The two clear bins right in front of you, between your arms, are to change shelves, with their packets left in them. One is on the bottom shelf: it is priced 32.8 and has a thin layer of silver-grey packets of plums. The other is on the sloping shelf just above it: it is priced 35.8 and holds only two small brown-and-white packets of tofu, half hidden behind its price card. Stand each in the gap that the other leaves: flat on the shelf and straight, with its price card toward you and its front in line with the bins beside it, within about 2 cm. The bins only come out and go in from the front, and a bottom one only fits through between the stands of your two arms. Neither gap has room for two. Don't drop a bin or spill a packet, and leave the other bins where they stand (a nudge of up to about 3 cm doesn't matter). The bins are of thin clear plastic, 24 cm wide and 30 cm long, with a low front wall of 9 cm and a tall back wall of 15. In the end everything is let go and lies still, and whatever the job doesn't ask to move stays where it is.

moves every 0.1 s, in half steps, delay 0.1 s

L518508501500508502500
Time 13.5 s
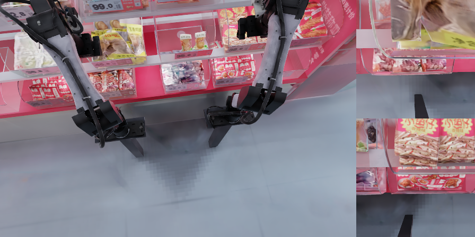C568 R569650390493587549599501513092 L423649372498589545599497510092

L536518503499518506500
L558526505501528510492
L568526502502530512492
L549518497502520510500
L547520497502518510495
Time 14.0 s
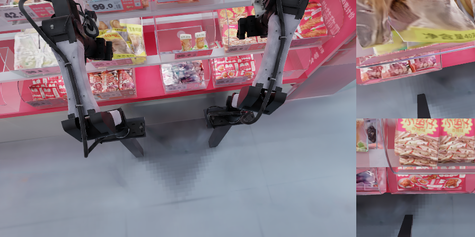C568 R569650390493587549599501513092 L434654374504590544599501490085

L554524502502522512495
L544520501501518510500
L544518501502518512495
L554520506504522515495
L544516503504516511500
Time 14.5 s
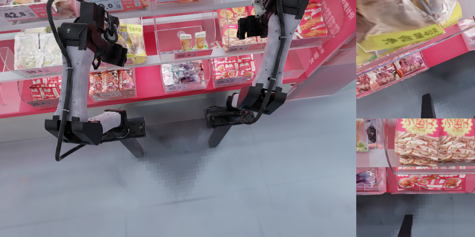C568 R569650390493587549599501513092 L447659374507590543595507469077

L544516505504516513495
L553518510504522513495
L541514508502518510500
L543518510502518512495
L556520514502524514495
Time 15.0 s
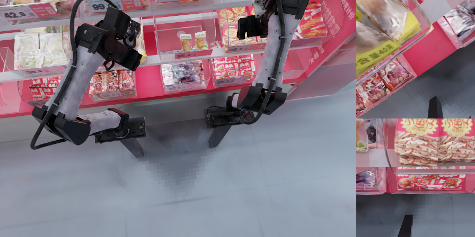C568 R569650390493587549599501513092 L459662375510590543587514452070

L547518511502520512500
L547516513502522512494
L556516516504526515494
L546512515504522513500
L552512518504526515495
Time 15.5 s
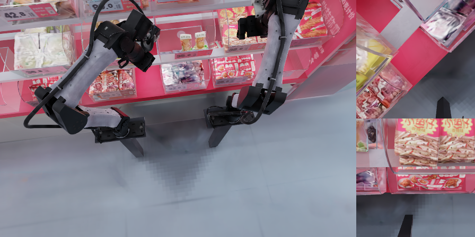C568 R569650390493587549599501513092 L471667377511591541575520437061

L560506521506532515495
L552504520504526513500
L557496525506530511495
L568486532511534510495
L558484529511530506500
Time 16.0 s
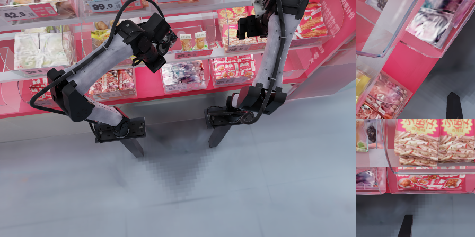C568 R569650390493587549599501513092 L482672379509592537560524424053

L560490531509532509494
L567488536506534511494
L562486533507530509500
L563492536507532509495
L565488536507534509495
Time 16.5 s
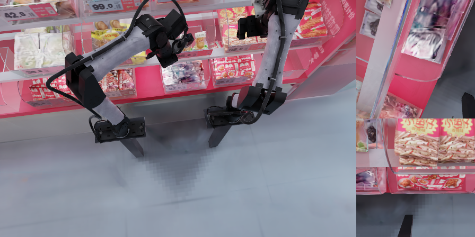C568 R569650390493587549599501513092 L493675384509593535542528414046

L563486536507532507500
L556490533505530507500
L550488530505526505500
L548486527504524503500
L541488520504522503500
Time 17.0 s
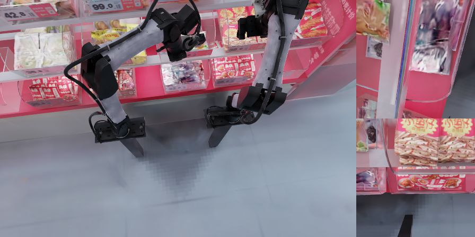C568 R569650390493587549599501513092 L503676391509594534526531409043

L532488515502518500500
L529488510502516500494
L529486510502514500494
L529488510500512500500
L527490508500512500500
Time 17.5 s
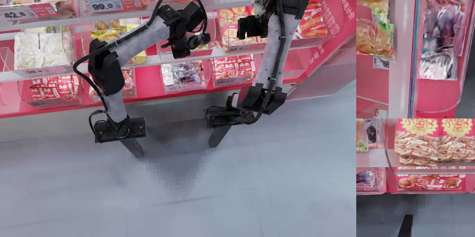C568 R569650390493587549599501513092 L507676394509593534517533407037

L527490508500512500500
L523490506500510500500
L520490503500508498500
L516490498500508498500
L514488498501506496500
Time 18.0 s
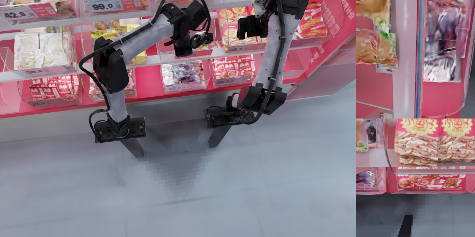C568 R569650390493587549599501513092 L509676396508594534513533406037

L514488498501506496500
L514488498
L512490498
L506494499
hold
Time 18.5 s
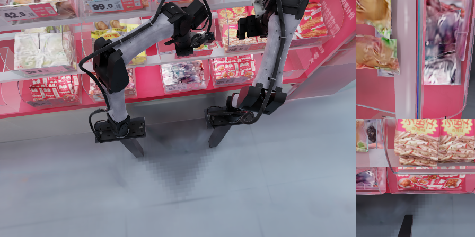C568 R569650390493587549599501513092 L510675395510593534512533406037

hold
hold
L503524507494498499500
L506548513488498498500
L504574517484498500492
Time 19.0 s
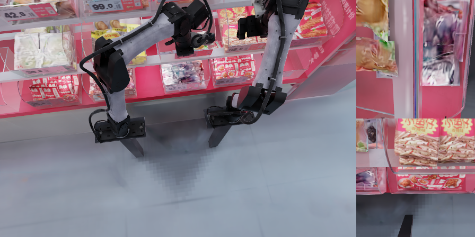C568 R569650390493587549599501513092 L511676395511594533511532406037

L498588516484498500492
L484586510485498504500
L485574506489498504500
L489560506493498503500
L487544504495498503492
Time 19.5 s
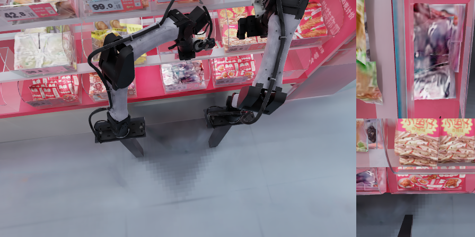C568 R569650390493587549599501513092 L514688398512596527511526404030

L483536504495498503492
L483528504495496503475
L483524504495496503478
L484524498495496503495
L484524498495498505500
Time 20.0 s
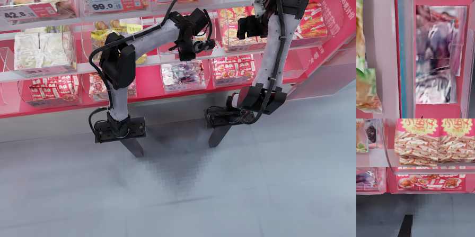C568 R569650390493587549599501513092 L514690399513596527511525404004

L484524498495498505500
L484524498495498505500
L484524498495498505497
L484524498497498506497
L490504499
L494484499497498504497
L496474501
L497466504
L499466510508498499497
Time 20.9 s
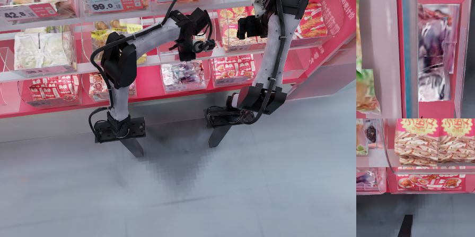C568 R569650390493587549599501513092 L514690397512597522511521403004

L499470510510498498497
L498472514510498498497
L496474512510498499497
L496474512510498499497
L496472514510498499497
L496474512510498499497
L496474512510498498497
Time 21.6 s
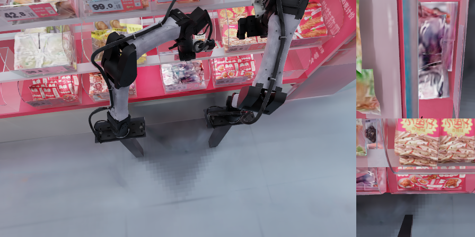C568 R569650390493587549599501513092 L514690397511597521510520403004

L498476514510496498497
L496476512509496497497
L498478512509498497497
L498478512509498497497
L501478510509498497497
L501478508509498497497
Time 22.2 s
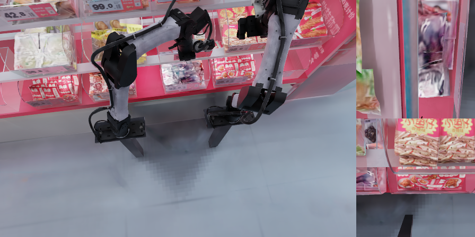C568 R569650390493587549599501513092 L513689397510597522510521403004

L503480507507500497497
L501484504
L502486502
L502490500
L502496500
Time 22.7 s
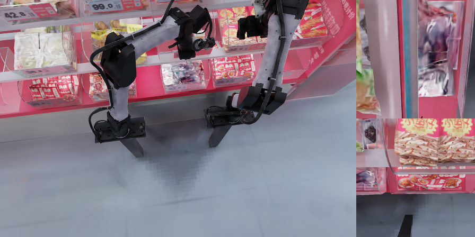C568 R569650390493587549599501513092 L513687398511596525511524403004

hold
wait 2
L502506486
L502508472
L499514449
L495526424
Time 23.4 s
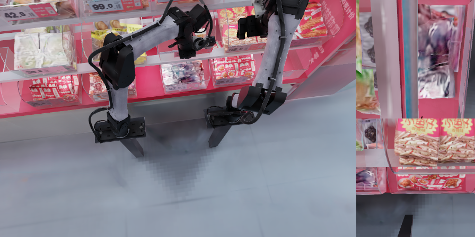C568 R569650390493587549599501513092 L514685397513595527512526404004

L492540408495502507497
L490550403495502509497
L487548425495502509497
L481546426496500512497
L479546424497500510497
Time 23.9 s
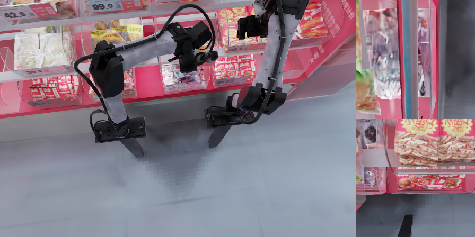C568 R569650390493587549599501513092 L515687381515595527508526404004

L477546422498500512497
L476548418496500512497
L474550417498500512497
L469552421498500512497
L468552418500498514497
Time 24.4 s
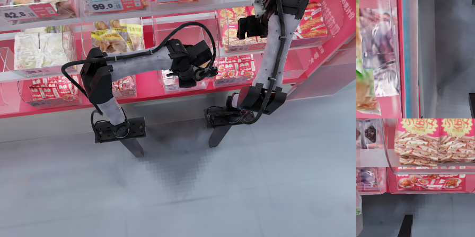C568 R569650390493587549599501513092 L515689365517595526505526404004

L468554418502498514497
L465554422502496514497
L463556424504496515497
L461556425506494515497
L462554428506494517497
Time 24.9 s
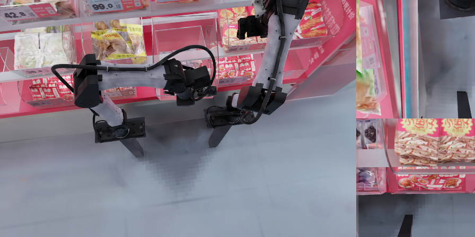C568 R569650390493587549599501513092 L513692347519595526501526403004

R494508497498496498500 L462556428508494517497
R489516494499490496500 L460556429510492518497
R485524492497486493500 L455558433510492518497
R481530489497482491493 L453560436511490520497
R478534487498478488493 L452562440513488520497
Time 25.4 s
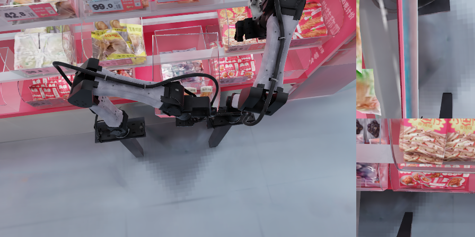C568 R567652390491588547598501518090 L513695327521595524499525403004

R476538484498476488500 L452564442515488522497
R474542484496474485494 L452572444517486525497
R472544484496472485494 L454578445518484527497
R472546486496470485500 L457574447519484525497
R474546486496470483494 L464568446519484521497
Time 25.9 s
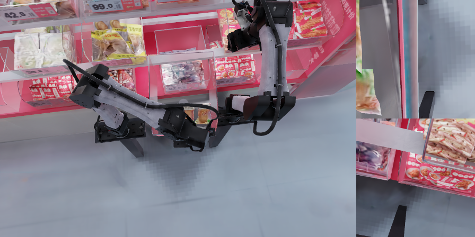C568 R561660387488590542594496534080 L511699311521595523501523403004

R472546486498470484494 L472558445518484517497
R473546488498472486500 L476556446520486517497
R473546488498472486493 L473560449519484519497
R473546490498472486493 L471566451521484519497
R471546492498472488500 L471568451519486519497
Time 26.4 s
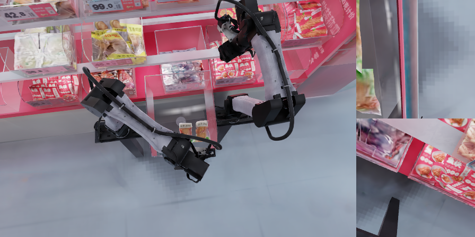C568 R553670385486592536582491556069 L510705291518596523506522403004

R473546492498472488494 L469570451519486521497
R473546492498470488494 L469572453519488521497
R471548492498470488500 L469576453519488521497
R471548494498470490494 L469580453519490523497
R470548496498470490494 L470584455517490523497
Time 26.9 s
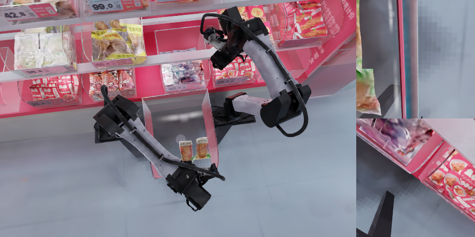C568 R545680383485594530567488573060 L512710273517596522512520403004

R472548496498468490500 L472586457517490523497
R482536497498478490500 L466576483519492523497
R482538497498478490494 L468580485517492525497
R476542500497474491494 L473584480515492524497
R472548498497470491500 L479594466515492522497
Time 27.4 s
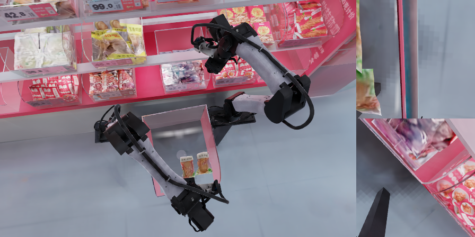C568 R540687383484595526554486583053 L514715260516597519516516403004

R481538495497476491500 L468590483517496525497
R481538495497476493494 L468592485515494524497
R476542498497472493494 L476594482513494522497
R470552498495468493500 L486600472513492522497
R481540495495474493500 L473594490515496522497
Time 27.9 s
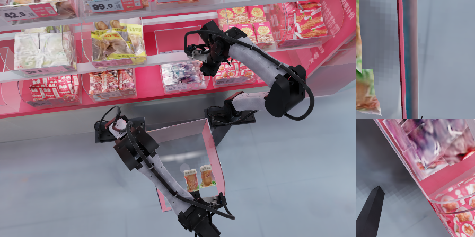C568 R534695384483596522538485591045 L520721246516598513521510403004

R479542495495472495500 L471596490515496522497
R470546498496468497500 L480598485513494522497
R466556495495466495500 L490600474509494520497
R465562493491462495492 L485608476509496520497
R466562495492460497492 L483610479509498520497
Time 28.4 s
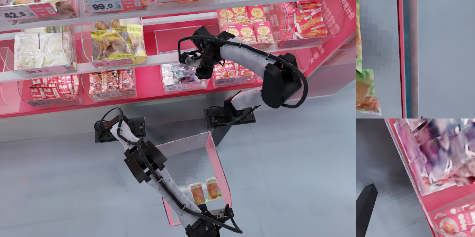C568 R528704386483597518520486597043 L527727234518598507525502403004

R470558496492462497500 L480606485509498520497
R475554492492464497500 L477600494510500518497
R477546494492468499500 L473592502511500518497
R481542493492472499500 L471588506513500518497
R483536491494476499500 L468586509513502518497
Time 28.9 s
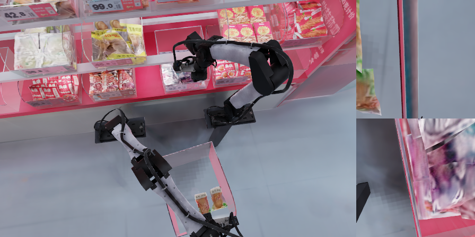C568 R522714388482598512500488599038 L533732225522598501526495404004

R487528490494482501500 L461588518515502520497
R492524489494484501500 L456588526519502521497
R491522491494486501500 L455586528519502521497
R491522493494486501500 L455584528519504521497
R493524493494488501500 L455584530519504521497
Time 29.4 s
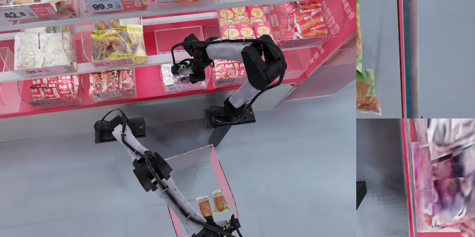C568 R520718388481598508491490599038 L534732223523597499527493404004

R493522495496488501500 L455584532519504521497
R495518493496490501500 L457582532519504521497
R498514490496492499500 L457578530517504521497
R499510490496496501500 L464562527515502518497
R499510492 L475538520510502514497
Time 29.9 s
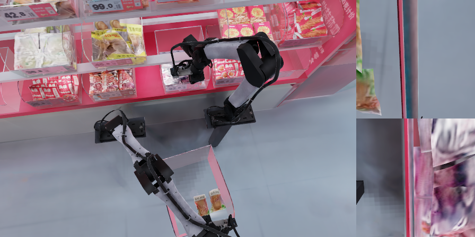C568 R519721389481598507486490598038 L531739225518598503527499404004

R499510490 L486516512505502507497
R499510490 L497500504
R501508492 L500496502
R499504496 L504492499
L504492499
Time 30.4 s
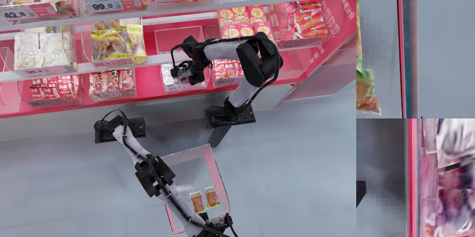C568 R519722388481598505485492598038 L528744227513599508525504403004

L504492499
L504492499
L505490497
L505488497
L505488497
R495524505496500497500 L505490497
R491548509494500497500 L505490497
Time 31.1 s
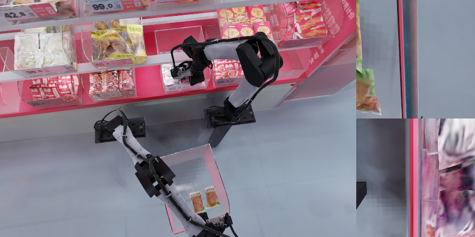C568 R519722388480598505485492598038 L528744227513599508525504403004

R491566505490500497486 L505490497
R494562499490500499486 L505490497
R494550497492500499494 L505490497
R494540497494500499500 L505490497
R494530499 L503490496
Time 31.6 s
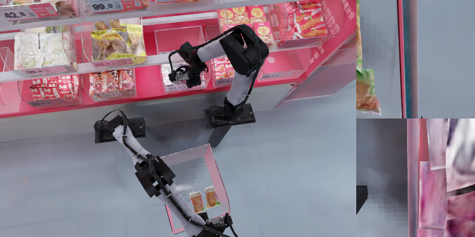C568 R516734389481598501484496599024 L528744227513599508525504403004

R496526499 L503490496
R496522499 L503490496
R498516498 L505490497
R499510496498500500492 L505490497
R498506498498500500492 L503492496
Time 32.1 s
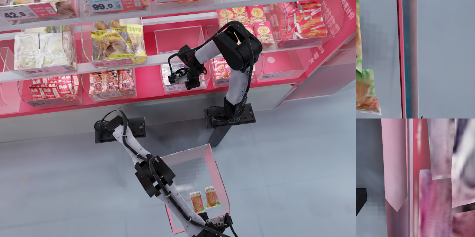C568 R516739389481598500484497599022 L528744227513599508525504403004

R498504498500500500480 L503492496
R498502500500500500483 L502494498
R495498507
R497498510
R497498508
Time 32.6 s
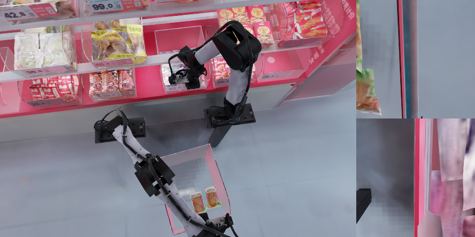C568 R516740388481598497485500599004 L528743227514599507525503403004

R497498508
R497498508
R497490508
R497480506
R495480507
R495482507506498501497
R495480509506498501497
R495482507
R495482507 L498504502
R495482507
R495482509506500501497
R492482511506500503497
R492484513506500503497
R492488513506500503497
R492490513506500503497
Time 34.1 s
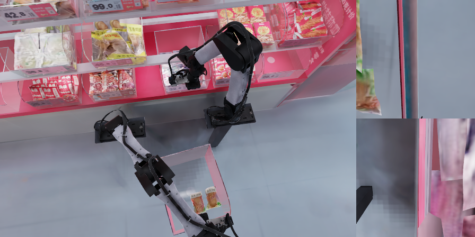C568 R517739387483598497484500599004 L529743227514599506525503403004

R492490513505500505497
R492490513505500505497
R492490513506500503497
R492492513506500503497
R492492513506500503497
R492492513506500503497
R492492513506500503497
R492492511
R492494511
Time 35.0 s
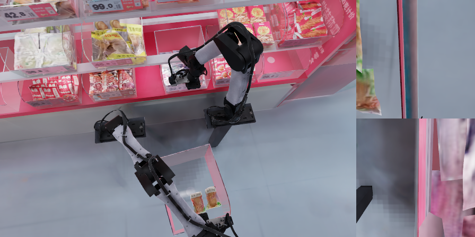C568 R517739387483598497484500599004 L528743227514599507525503403004

R495496509
R495498507
R497498506
hold
hold
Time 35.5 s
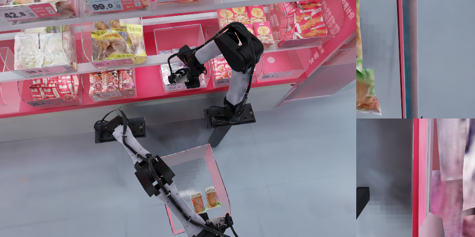C568 R516738388482598499484498599004 L528743227514599507525503403004

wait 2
R492504483496504499497
R485508467494510499497
R476510442492512497497
R475512423491516495497
R483514409493518493497
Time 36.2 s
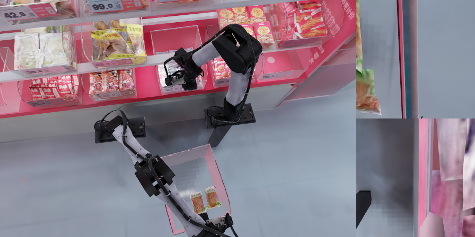C568 R511738384482598499484498599004 L528743227514599507525503403004

R492518404493520491497
R510520419494520487497
R517522424498522486496
R522522422502522484496
R527522425504520484496
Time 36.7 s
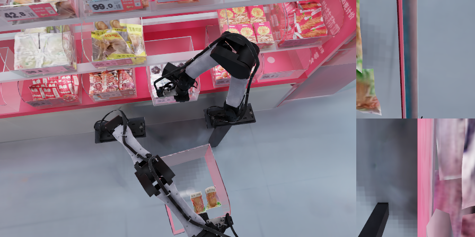C568 R502737369480598497485500599004 L528743227514599507525503403004

R532524424504520484496
R539524427507520483496
R544524434509520483496
R554524437511520481496
R559526440513520482496
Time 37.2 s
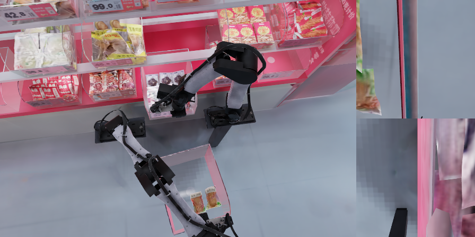C568 R498737348480598496486501599004 L528743227514599507525503403004

R563526445515520482496
R568524450515518482496
R570520454515518482496
R569520468517518482496
R564504475522516485496
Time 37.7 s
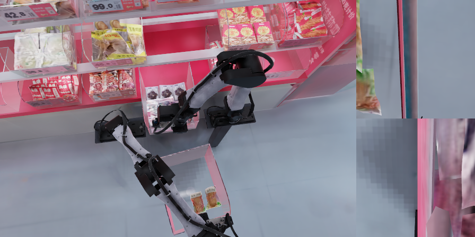C568 R500736328480598494485503599004 L528743227514599507525503403004

R558486480528516488496
R539456496537514493496
R512434512544514503496
R495418536549514509496
R492416553555514510496
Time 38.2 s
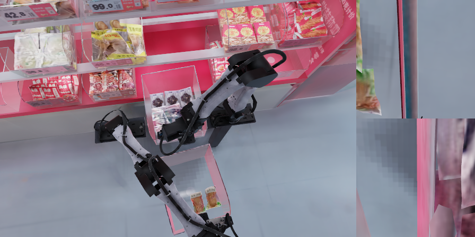C568 R507725316485599499483499599004 L528743227514599507525503403004

R504422571555520508496
R514428581556524506496
R524436595554528504496
R529440603552528502496
R525452617549520499496
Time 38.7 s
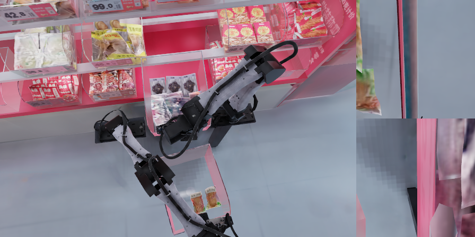C568 R509707320483597515490483598004 L528743227514599507525503403004

R520460626545512499496
R513474615543506496496
R514480621544498490496
R513484627541492486496
R515486628539492484496
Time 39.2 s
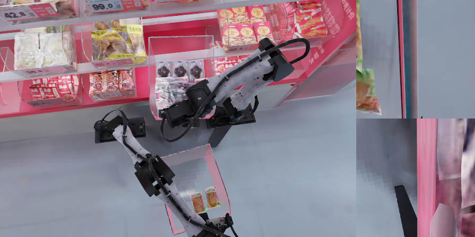C568 R510699332481596521498479598004 L528743227514599507525503403004

R523488631539488482496
R525490631537486479496
R528494627535486479496
R528498625532486478496
R528500623530484478496
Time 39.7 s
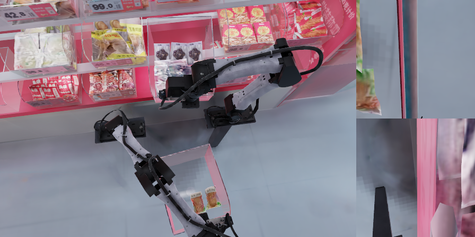C568 R510694350480595524496475597004 L528743227514599507525503403004

R531504616526486476496
R532504614524486477496
R530502612521486481496
R527500603519488483496
R525496601518488485496
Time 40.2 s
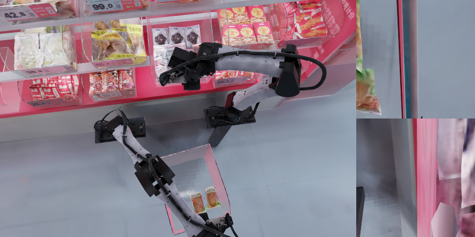C568 R511692369478594527491471595004 L528743227514599507525503403004

R519494600516488488496
R513492591514490490496
R509492590510490489496
R501496587505492491496
R498500579503492492496
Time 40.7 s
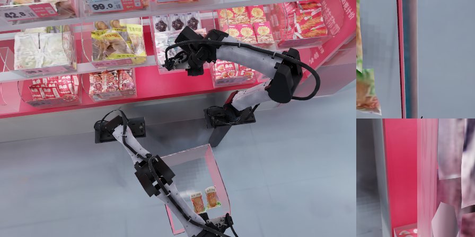C568 R514689385477593530487467593004 L528743227514599507525503403004

R498502568501494494496
R497502558499496496496
R494502554
R493502547498500500496
R492502539
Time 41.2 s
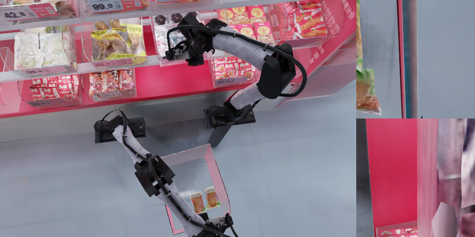C568 R514689394477593528484468593004 L528743227514599507525503403004

R493508533496502499496
R494514529494502499496
R496518528492504499496
R496520528490504497496
R496518528490506499496
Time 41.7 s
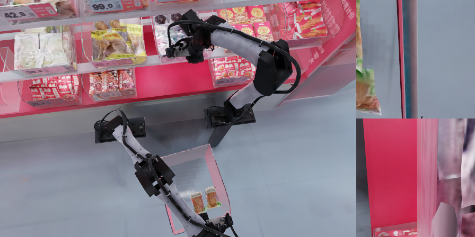C568 R514691397477594525484471594004 L528743227514599507525503403004

R494512523492504499496
R495508518
R496506516
R496506516
R496506516
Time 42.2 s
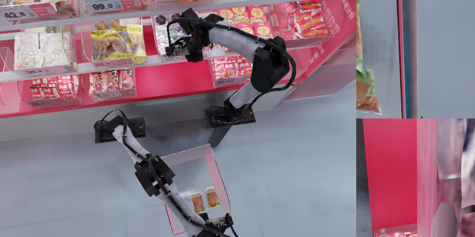C568 R514692399477595523485473595004 L528743227514599507525503403004

R498506512
R499504506
hold
hold
hold
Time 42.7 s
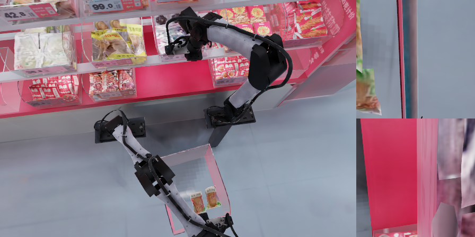C568 R514693400478595522485475596004 L528743227514599507525503403004

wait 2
R500504500 L485496522502504500497
R500510498496500499496 L469492546506510501497
R501514496 L456476566508514501497
R501518494494500499496 L464446563503516496497
R503520494492500497496 L481432546495516491497
R503524492492500497496 L484434550498518490497
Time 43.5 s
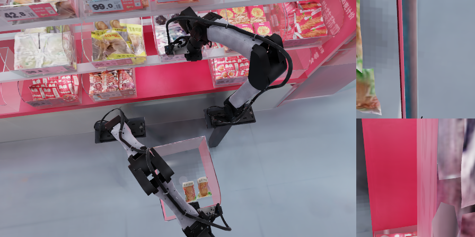C568 R513693400478595521485475596004 L519747239509599512520510403004

R505526493490502497496 L482448564499516492497
R505524491490502497496 L481462574503516494497
R508524489490502497496 L486468583503512496497
R508528489490502497496 L494468584503510494497
R508530487488502496496 L496466584501510492497
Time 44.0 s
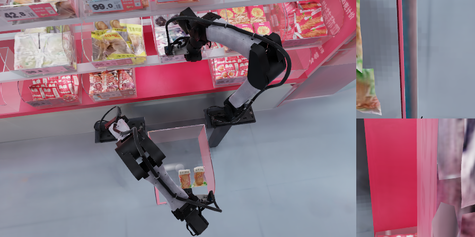C568 R513694400478596520485477596004 L511742253511599511512509401004

R511538481487502494518 L500468583501508492497
R513544478483502493518 L501470585501508492497
R517552470479502491513 L503474587503506494497
R523550455475502490509 L503476589503506494497
R528546448475504488508 L505476590503506492497
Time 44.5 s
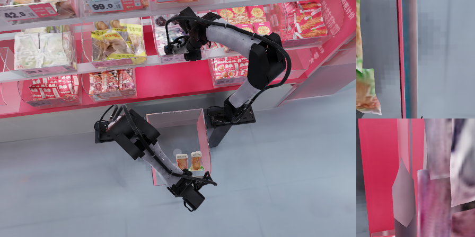C568 R513693401478595522485474596023 L508739270511599510510509401004

R531544442475504488500 L505476588503508492497
R535526441482502487507 L505478588503508492497
R536512437486502488507 L505480588503508494497
R535504441490502488500 L505482588503508494497
R531504440489502490506 L503484587503508494497
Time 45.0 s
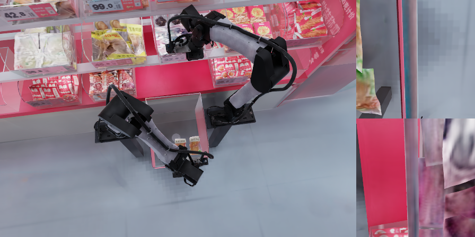C568 R515688400477594527486470594035 L506736289512599510509509401004

R531508440488502488506 L501486587503510494497
R529512442488502488500 L501486585503510494497
R538512437487500490507 L503488585503510494497
R547514432487500490507 L503490585501510494497
R549520430485500490500 L505492578501510494497
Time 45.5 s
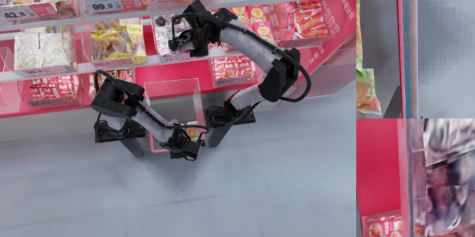C568 R518675397475590537486459590046 L504735307512599510509509401004

R550514435485498490509 L506494568497510493497
R556512436485496490509 L509496560495510493497
R560506436487496490505 L510494558491510493497
R561502442489496490507 L509494562493508493497
R560502452489496490507 L510492566495508491497
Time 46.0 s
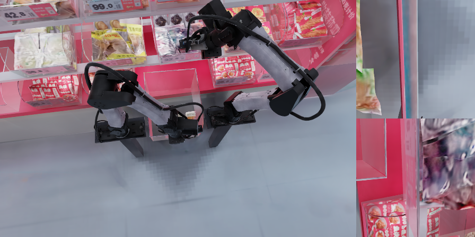C568 R527662389471585545487450586058 L502735321512599506510505401004

R546516462486496488500 L514492555499510490497
R539522467484498487500 L515490563501510490497
R536526473482500487500 L513488573504510488497
R526538476479502489500 L515488563504508488497
R511554477475498488500 L514488567505510491497
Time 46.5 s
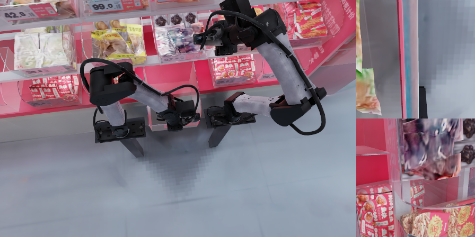C568 R537650387471578555490441580063 L501735334512599503510502401004

R504568476472496488500 L517486573505510491497
R501574478470498487500 L522484572506510489497
R499576480468498487500 L535484578508508489497
R499576480468498487500 L550482584508510489497
R499576480468498487500 L558480585508508487497
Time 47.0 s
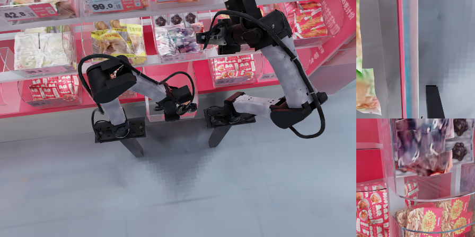C568 R538647387470576557491438578063 L498735345512599504510502401004

R498570486471498490500 L565480591508508487497
R496560489475498492500 L567482593506508489497
R496544489482500495500 L566484587506506489497
R497524491490500499500 L570482587506506487497
R499512494 L574482590506504487497
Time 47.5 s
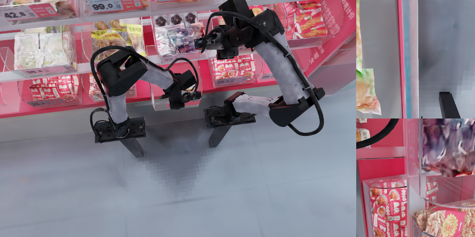C568 R538656385474584547487449585063 L504735361512599505510504401004

R501504496 L569482579506504487497
L571480579506502487497
L573480580506500487497
L574484576506498487497
L567486569506498485497
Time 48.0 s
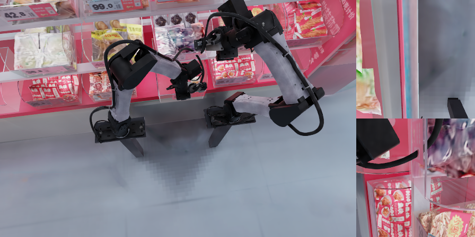C568 R538657384474585546488450586063 L511735373512599505510503401004

L551490548506500487497
L541496536504502488497
L534498527504502488497
L535500525504500488497
L527504520503500490519
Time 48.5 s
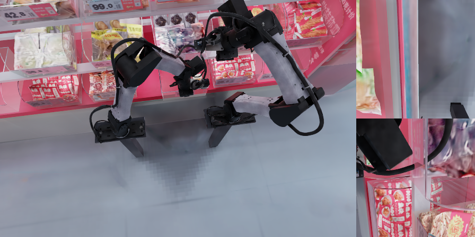C568 R538657384474585546488450586063 L514736376513599505511503401004

L522510517505498495519
L512520512514498500515
L502530500521500505500
L500522514534500505500
L493508531542498504500
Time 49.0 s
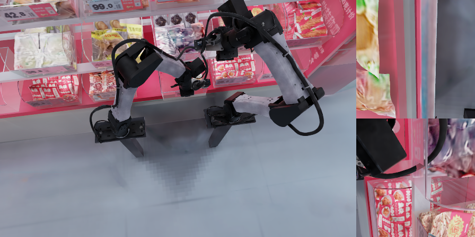C568 R538657384474585546488450586063 L515737379512598517510515402024

L493496547530496500500
L493488560518494499500
L492484566510494498500
L498482566507494495500
L506480555507494493500
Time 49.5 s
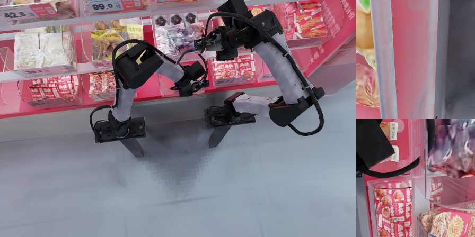C568 R538657384474585546488450586063 L513737384510595529509528405024

L512480544505496493500
L514482512499500492510
L513480492495502493510
L514462486497502491511
L518448487499502490506
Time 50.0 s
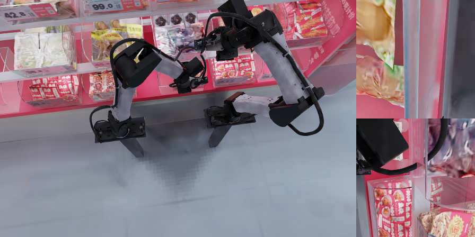C568 R538657384474585546488450586063 L511735387507595531510530405035

L518440489502502488505
L518440487501502490500
L505442468501500490507
L495442453501498490506
L497460455500498488500
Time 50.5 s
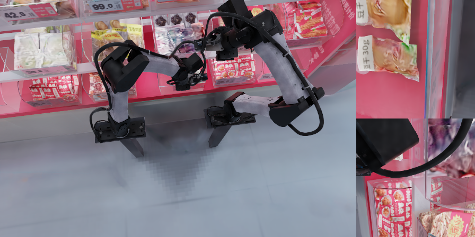C568 R538657384474585546488450586063 L509724386506594535509534406044

L485468451497498491507
L476470446497498495507
L471462439499498496500
L474452444499498492507
L471450447499498492507
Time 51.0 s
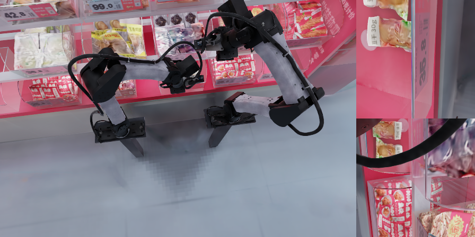C568 R538657384474585546488450586063 L502711376507591540509540409055

L471454451499498494500
L487476464497498493500
L488482470495498493505
L484486469492500497505
L484482469495500495500
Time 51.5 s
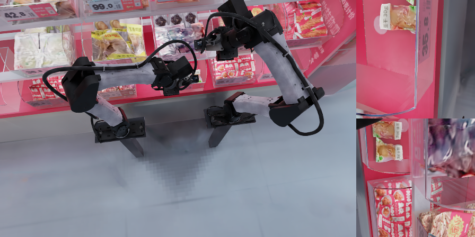C568 R538657384474585546488450586063 L496700370508589545509544411063

L494482473495500493500
L500492476493500495500
L501498478493500495500
L505496481493500493500
L507494483493500493500
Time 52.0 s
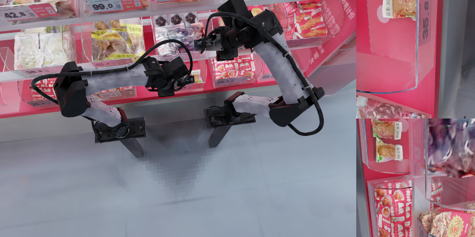C568 R538657384474585546488450586063 L491696367507588546509546411064

L507494483493502495500
L509494483493502493500
L511490483493502493500
L512494486493502491500
L518498489491502493500
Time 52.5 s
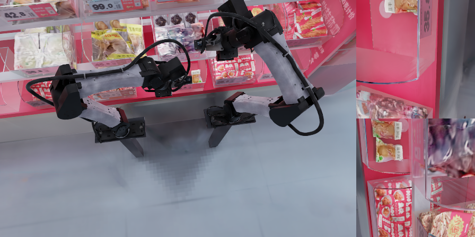C568 R538657384474585546488450586063 L489694366506588547508546412064

L520500489491500491500
L522502489491502493500
L522502489491502493500
L522502489491500493500
L520502491491500493500
L517502492493500493500
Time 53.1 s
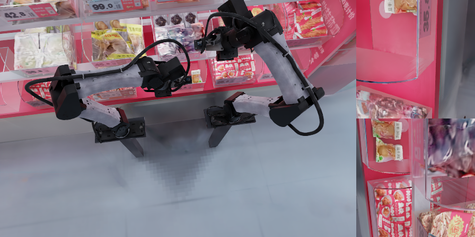C568 R538657384474585546488450586063 L489693366507588546509546412064

L511504494495502495500
L509502497
L506500499
L506500501
L504498503
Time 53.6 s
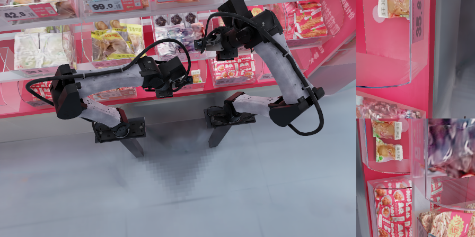C568 R538657384474585546488450586063 L491694364509590543509543410064

hold
hold
hold
hold
hold
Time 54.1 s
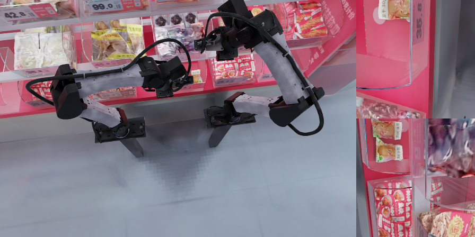C568 R538657384474585546488450586063 L491694365510589544509543410064

hold
hold
hold
hold
hold
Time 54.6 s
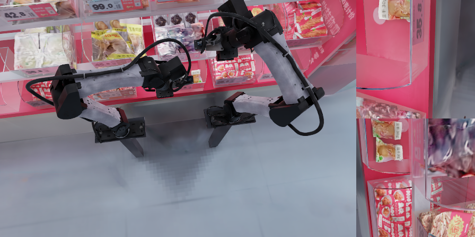C568 R538657384474585546488450586063 L491693365510589544509543410064

hold
hold
hold
hold
hold
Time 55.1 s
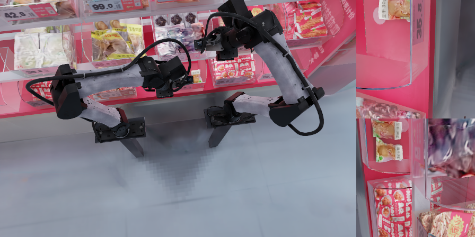C568 R538657384474585546488450586063 L491693365510589544509543410064

done
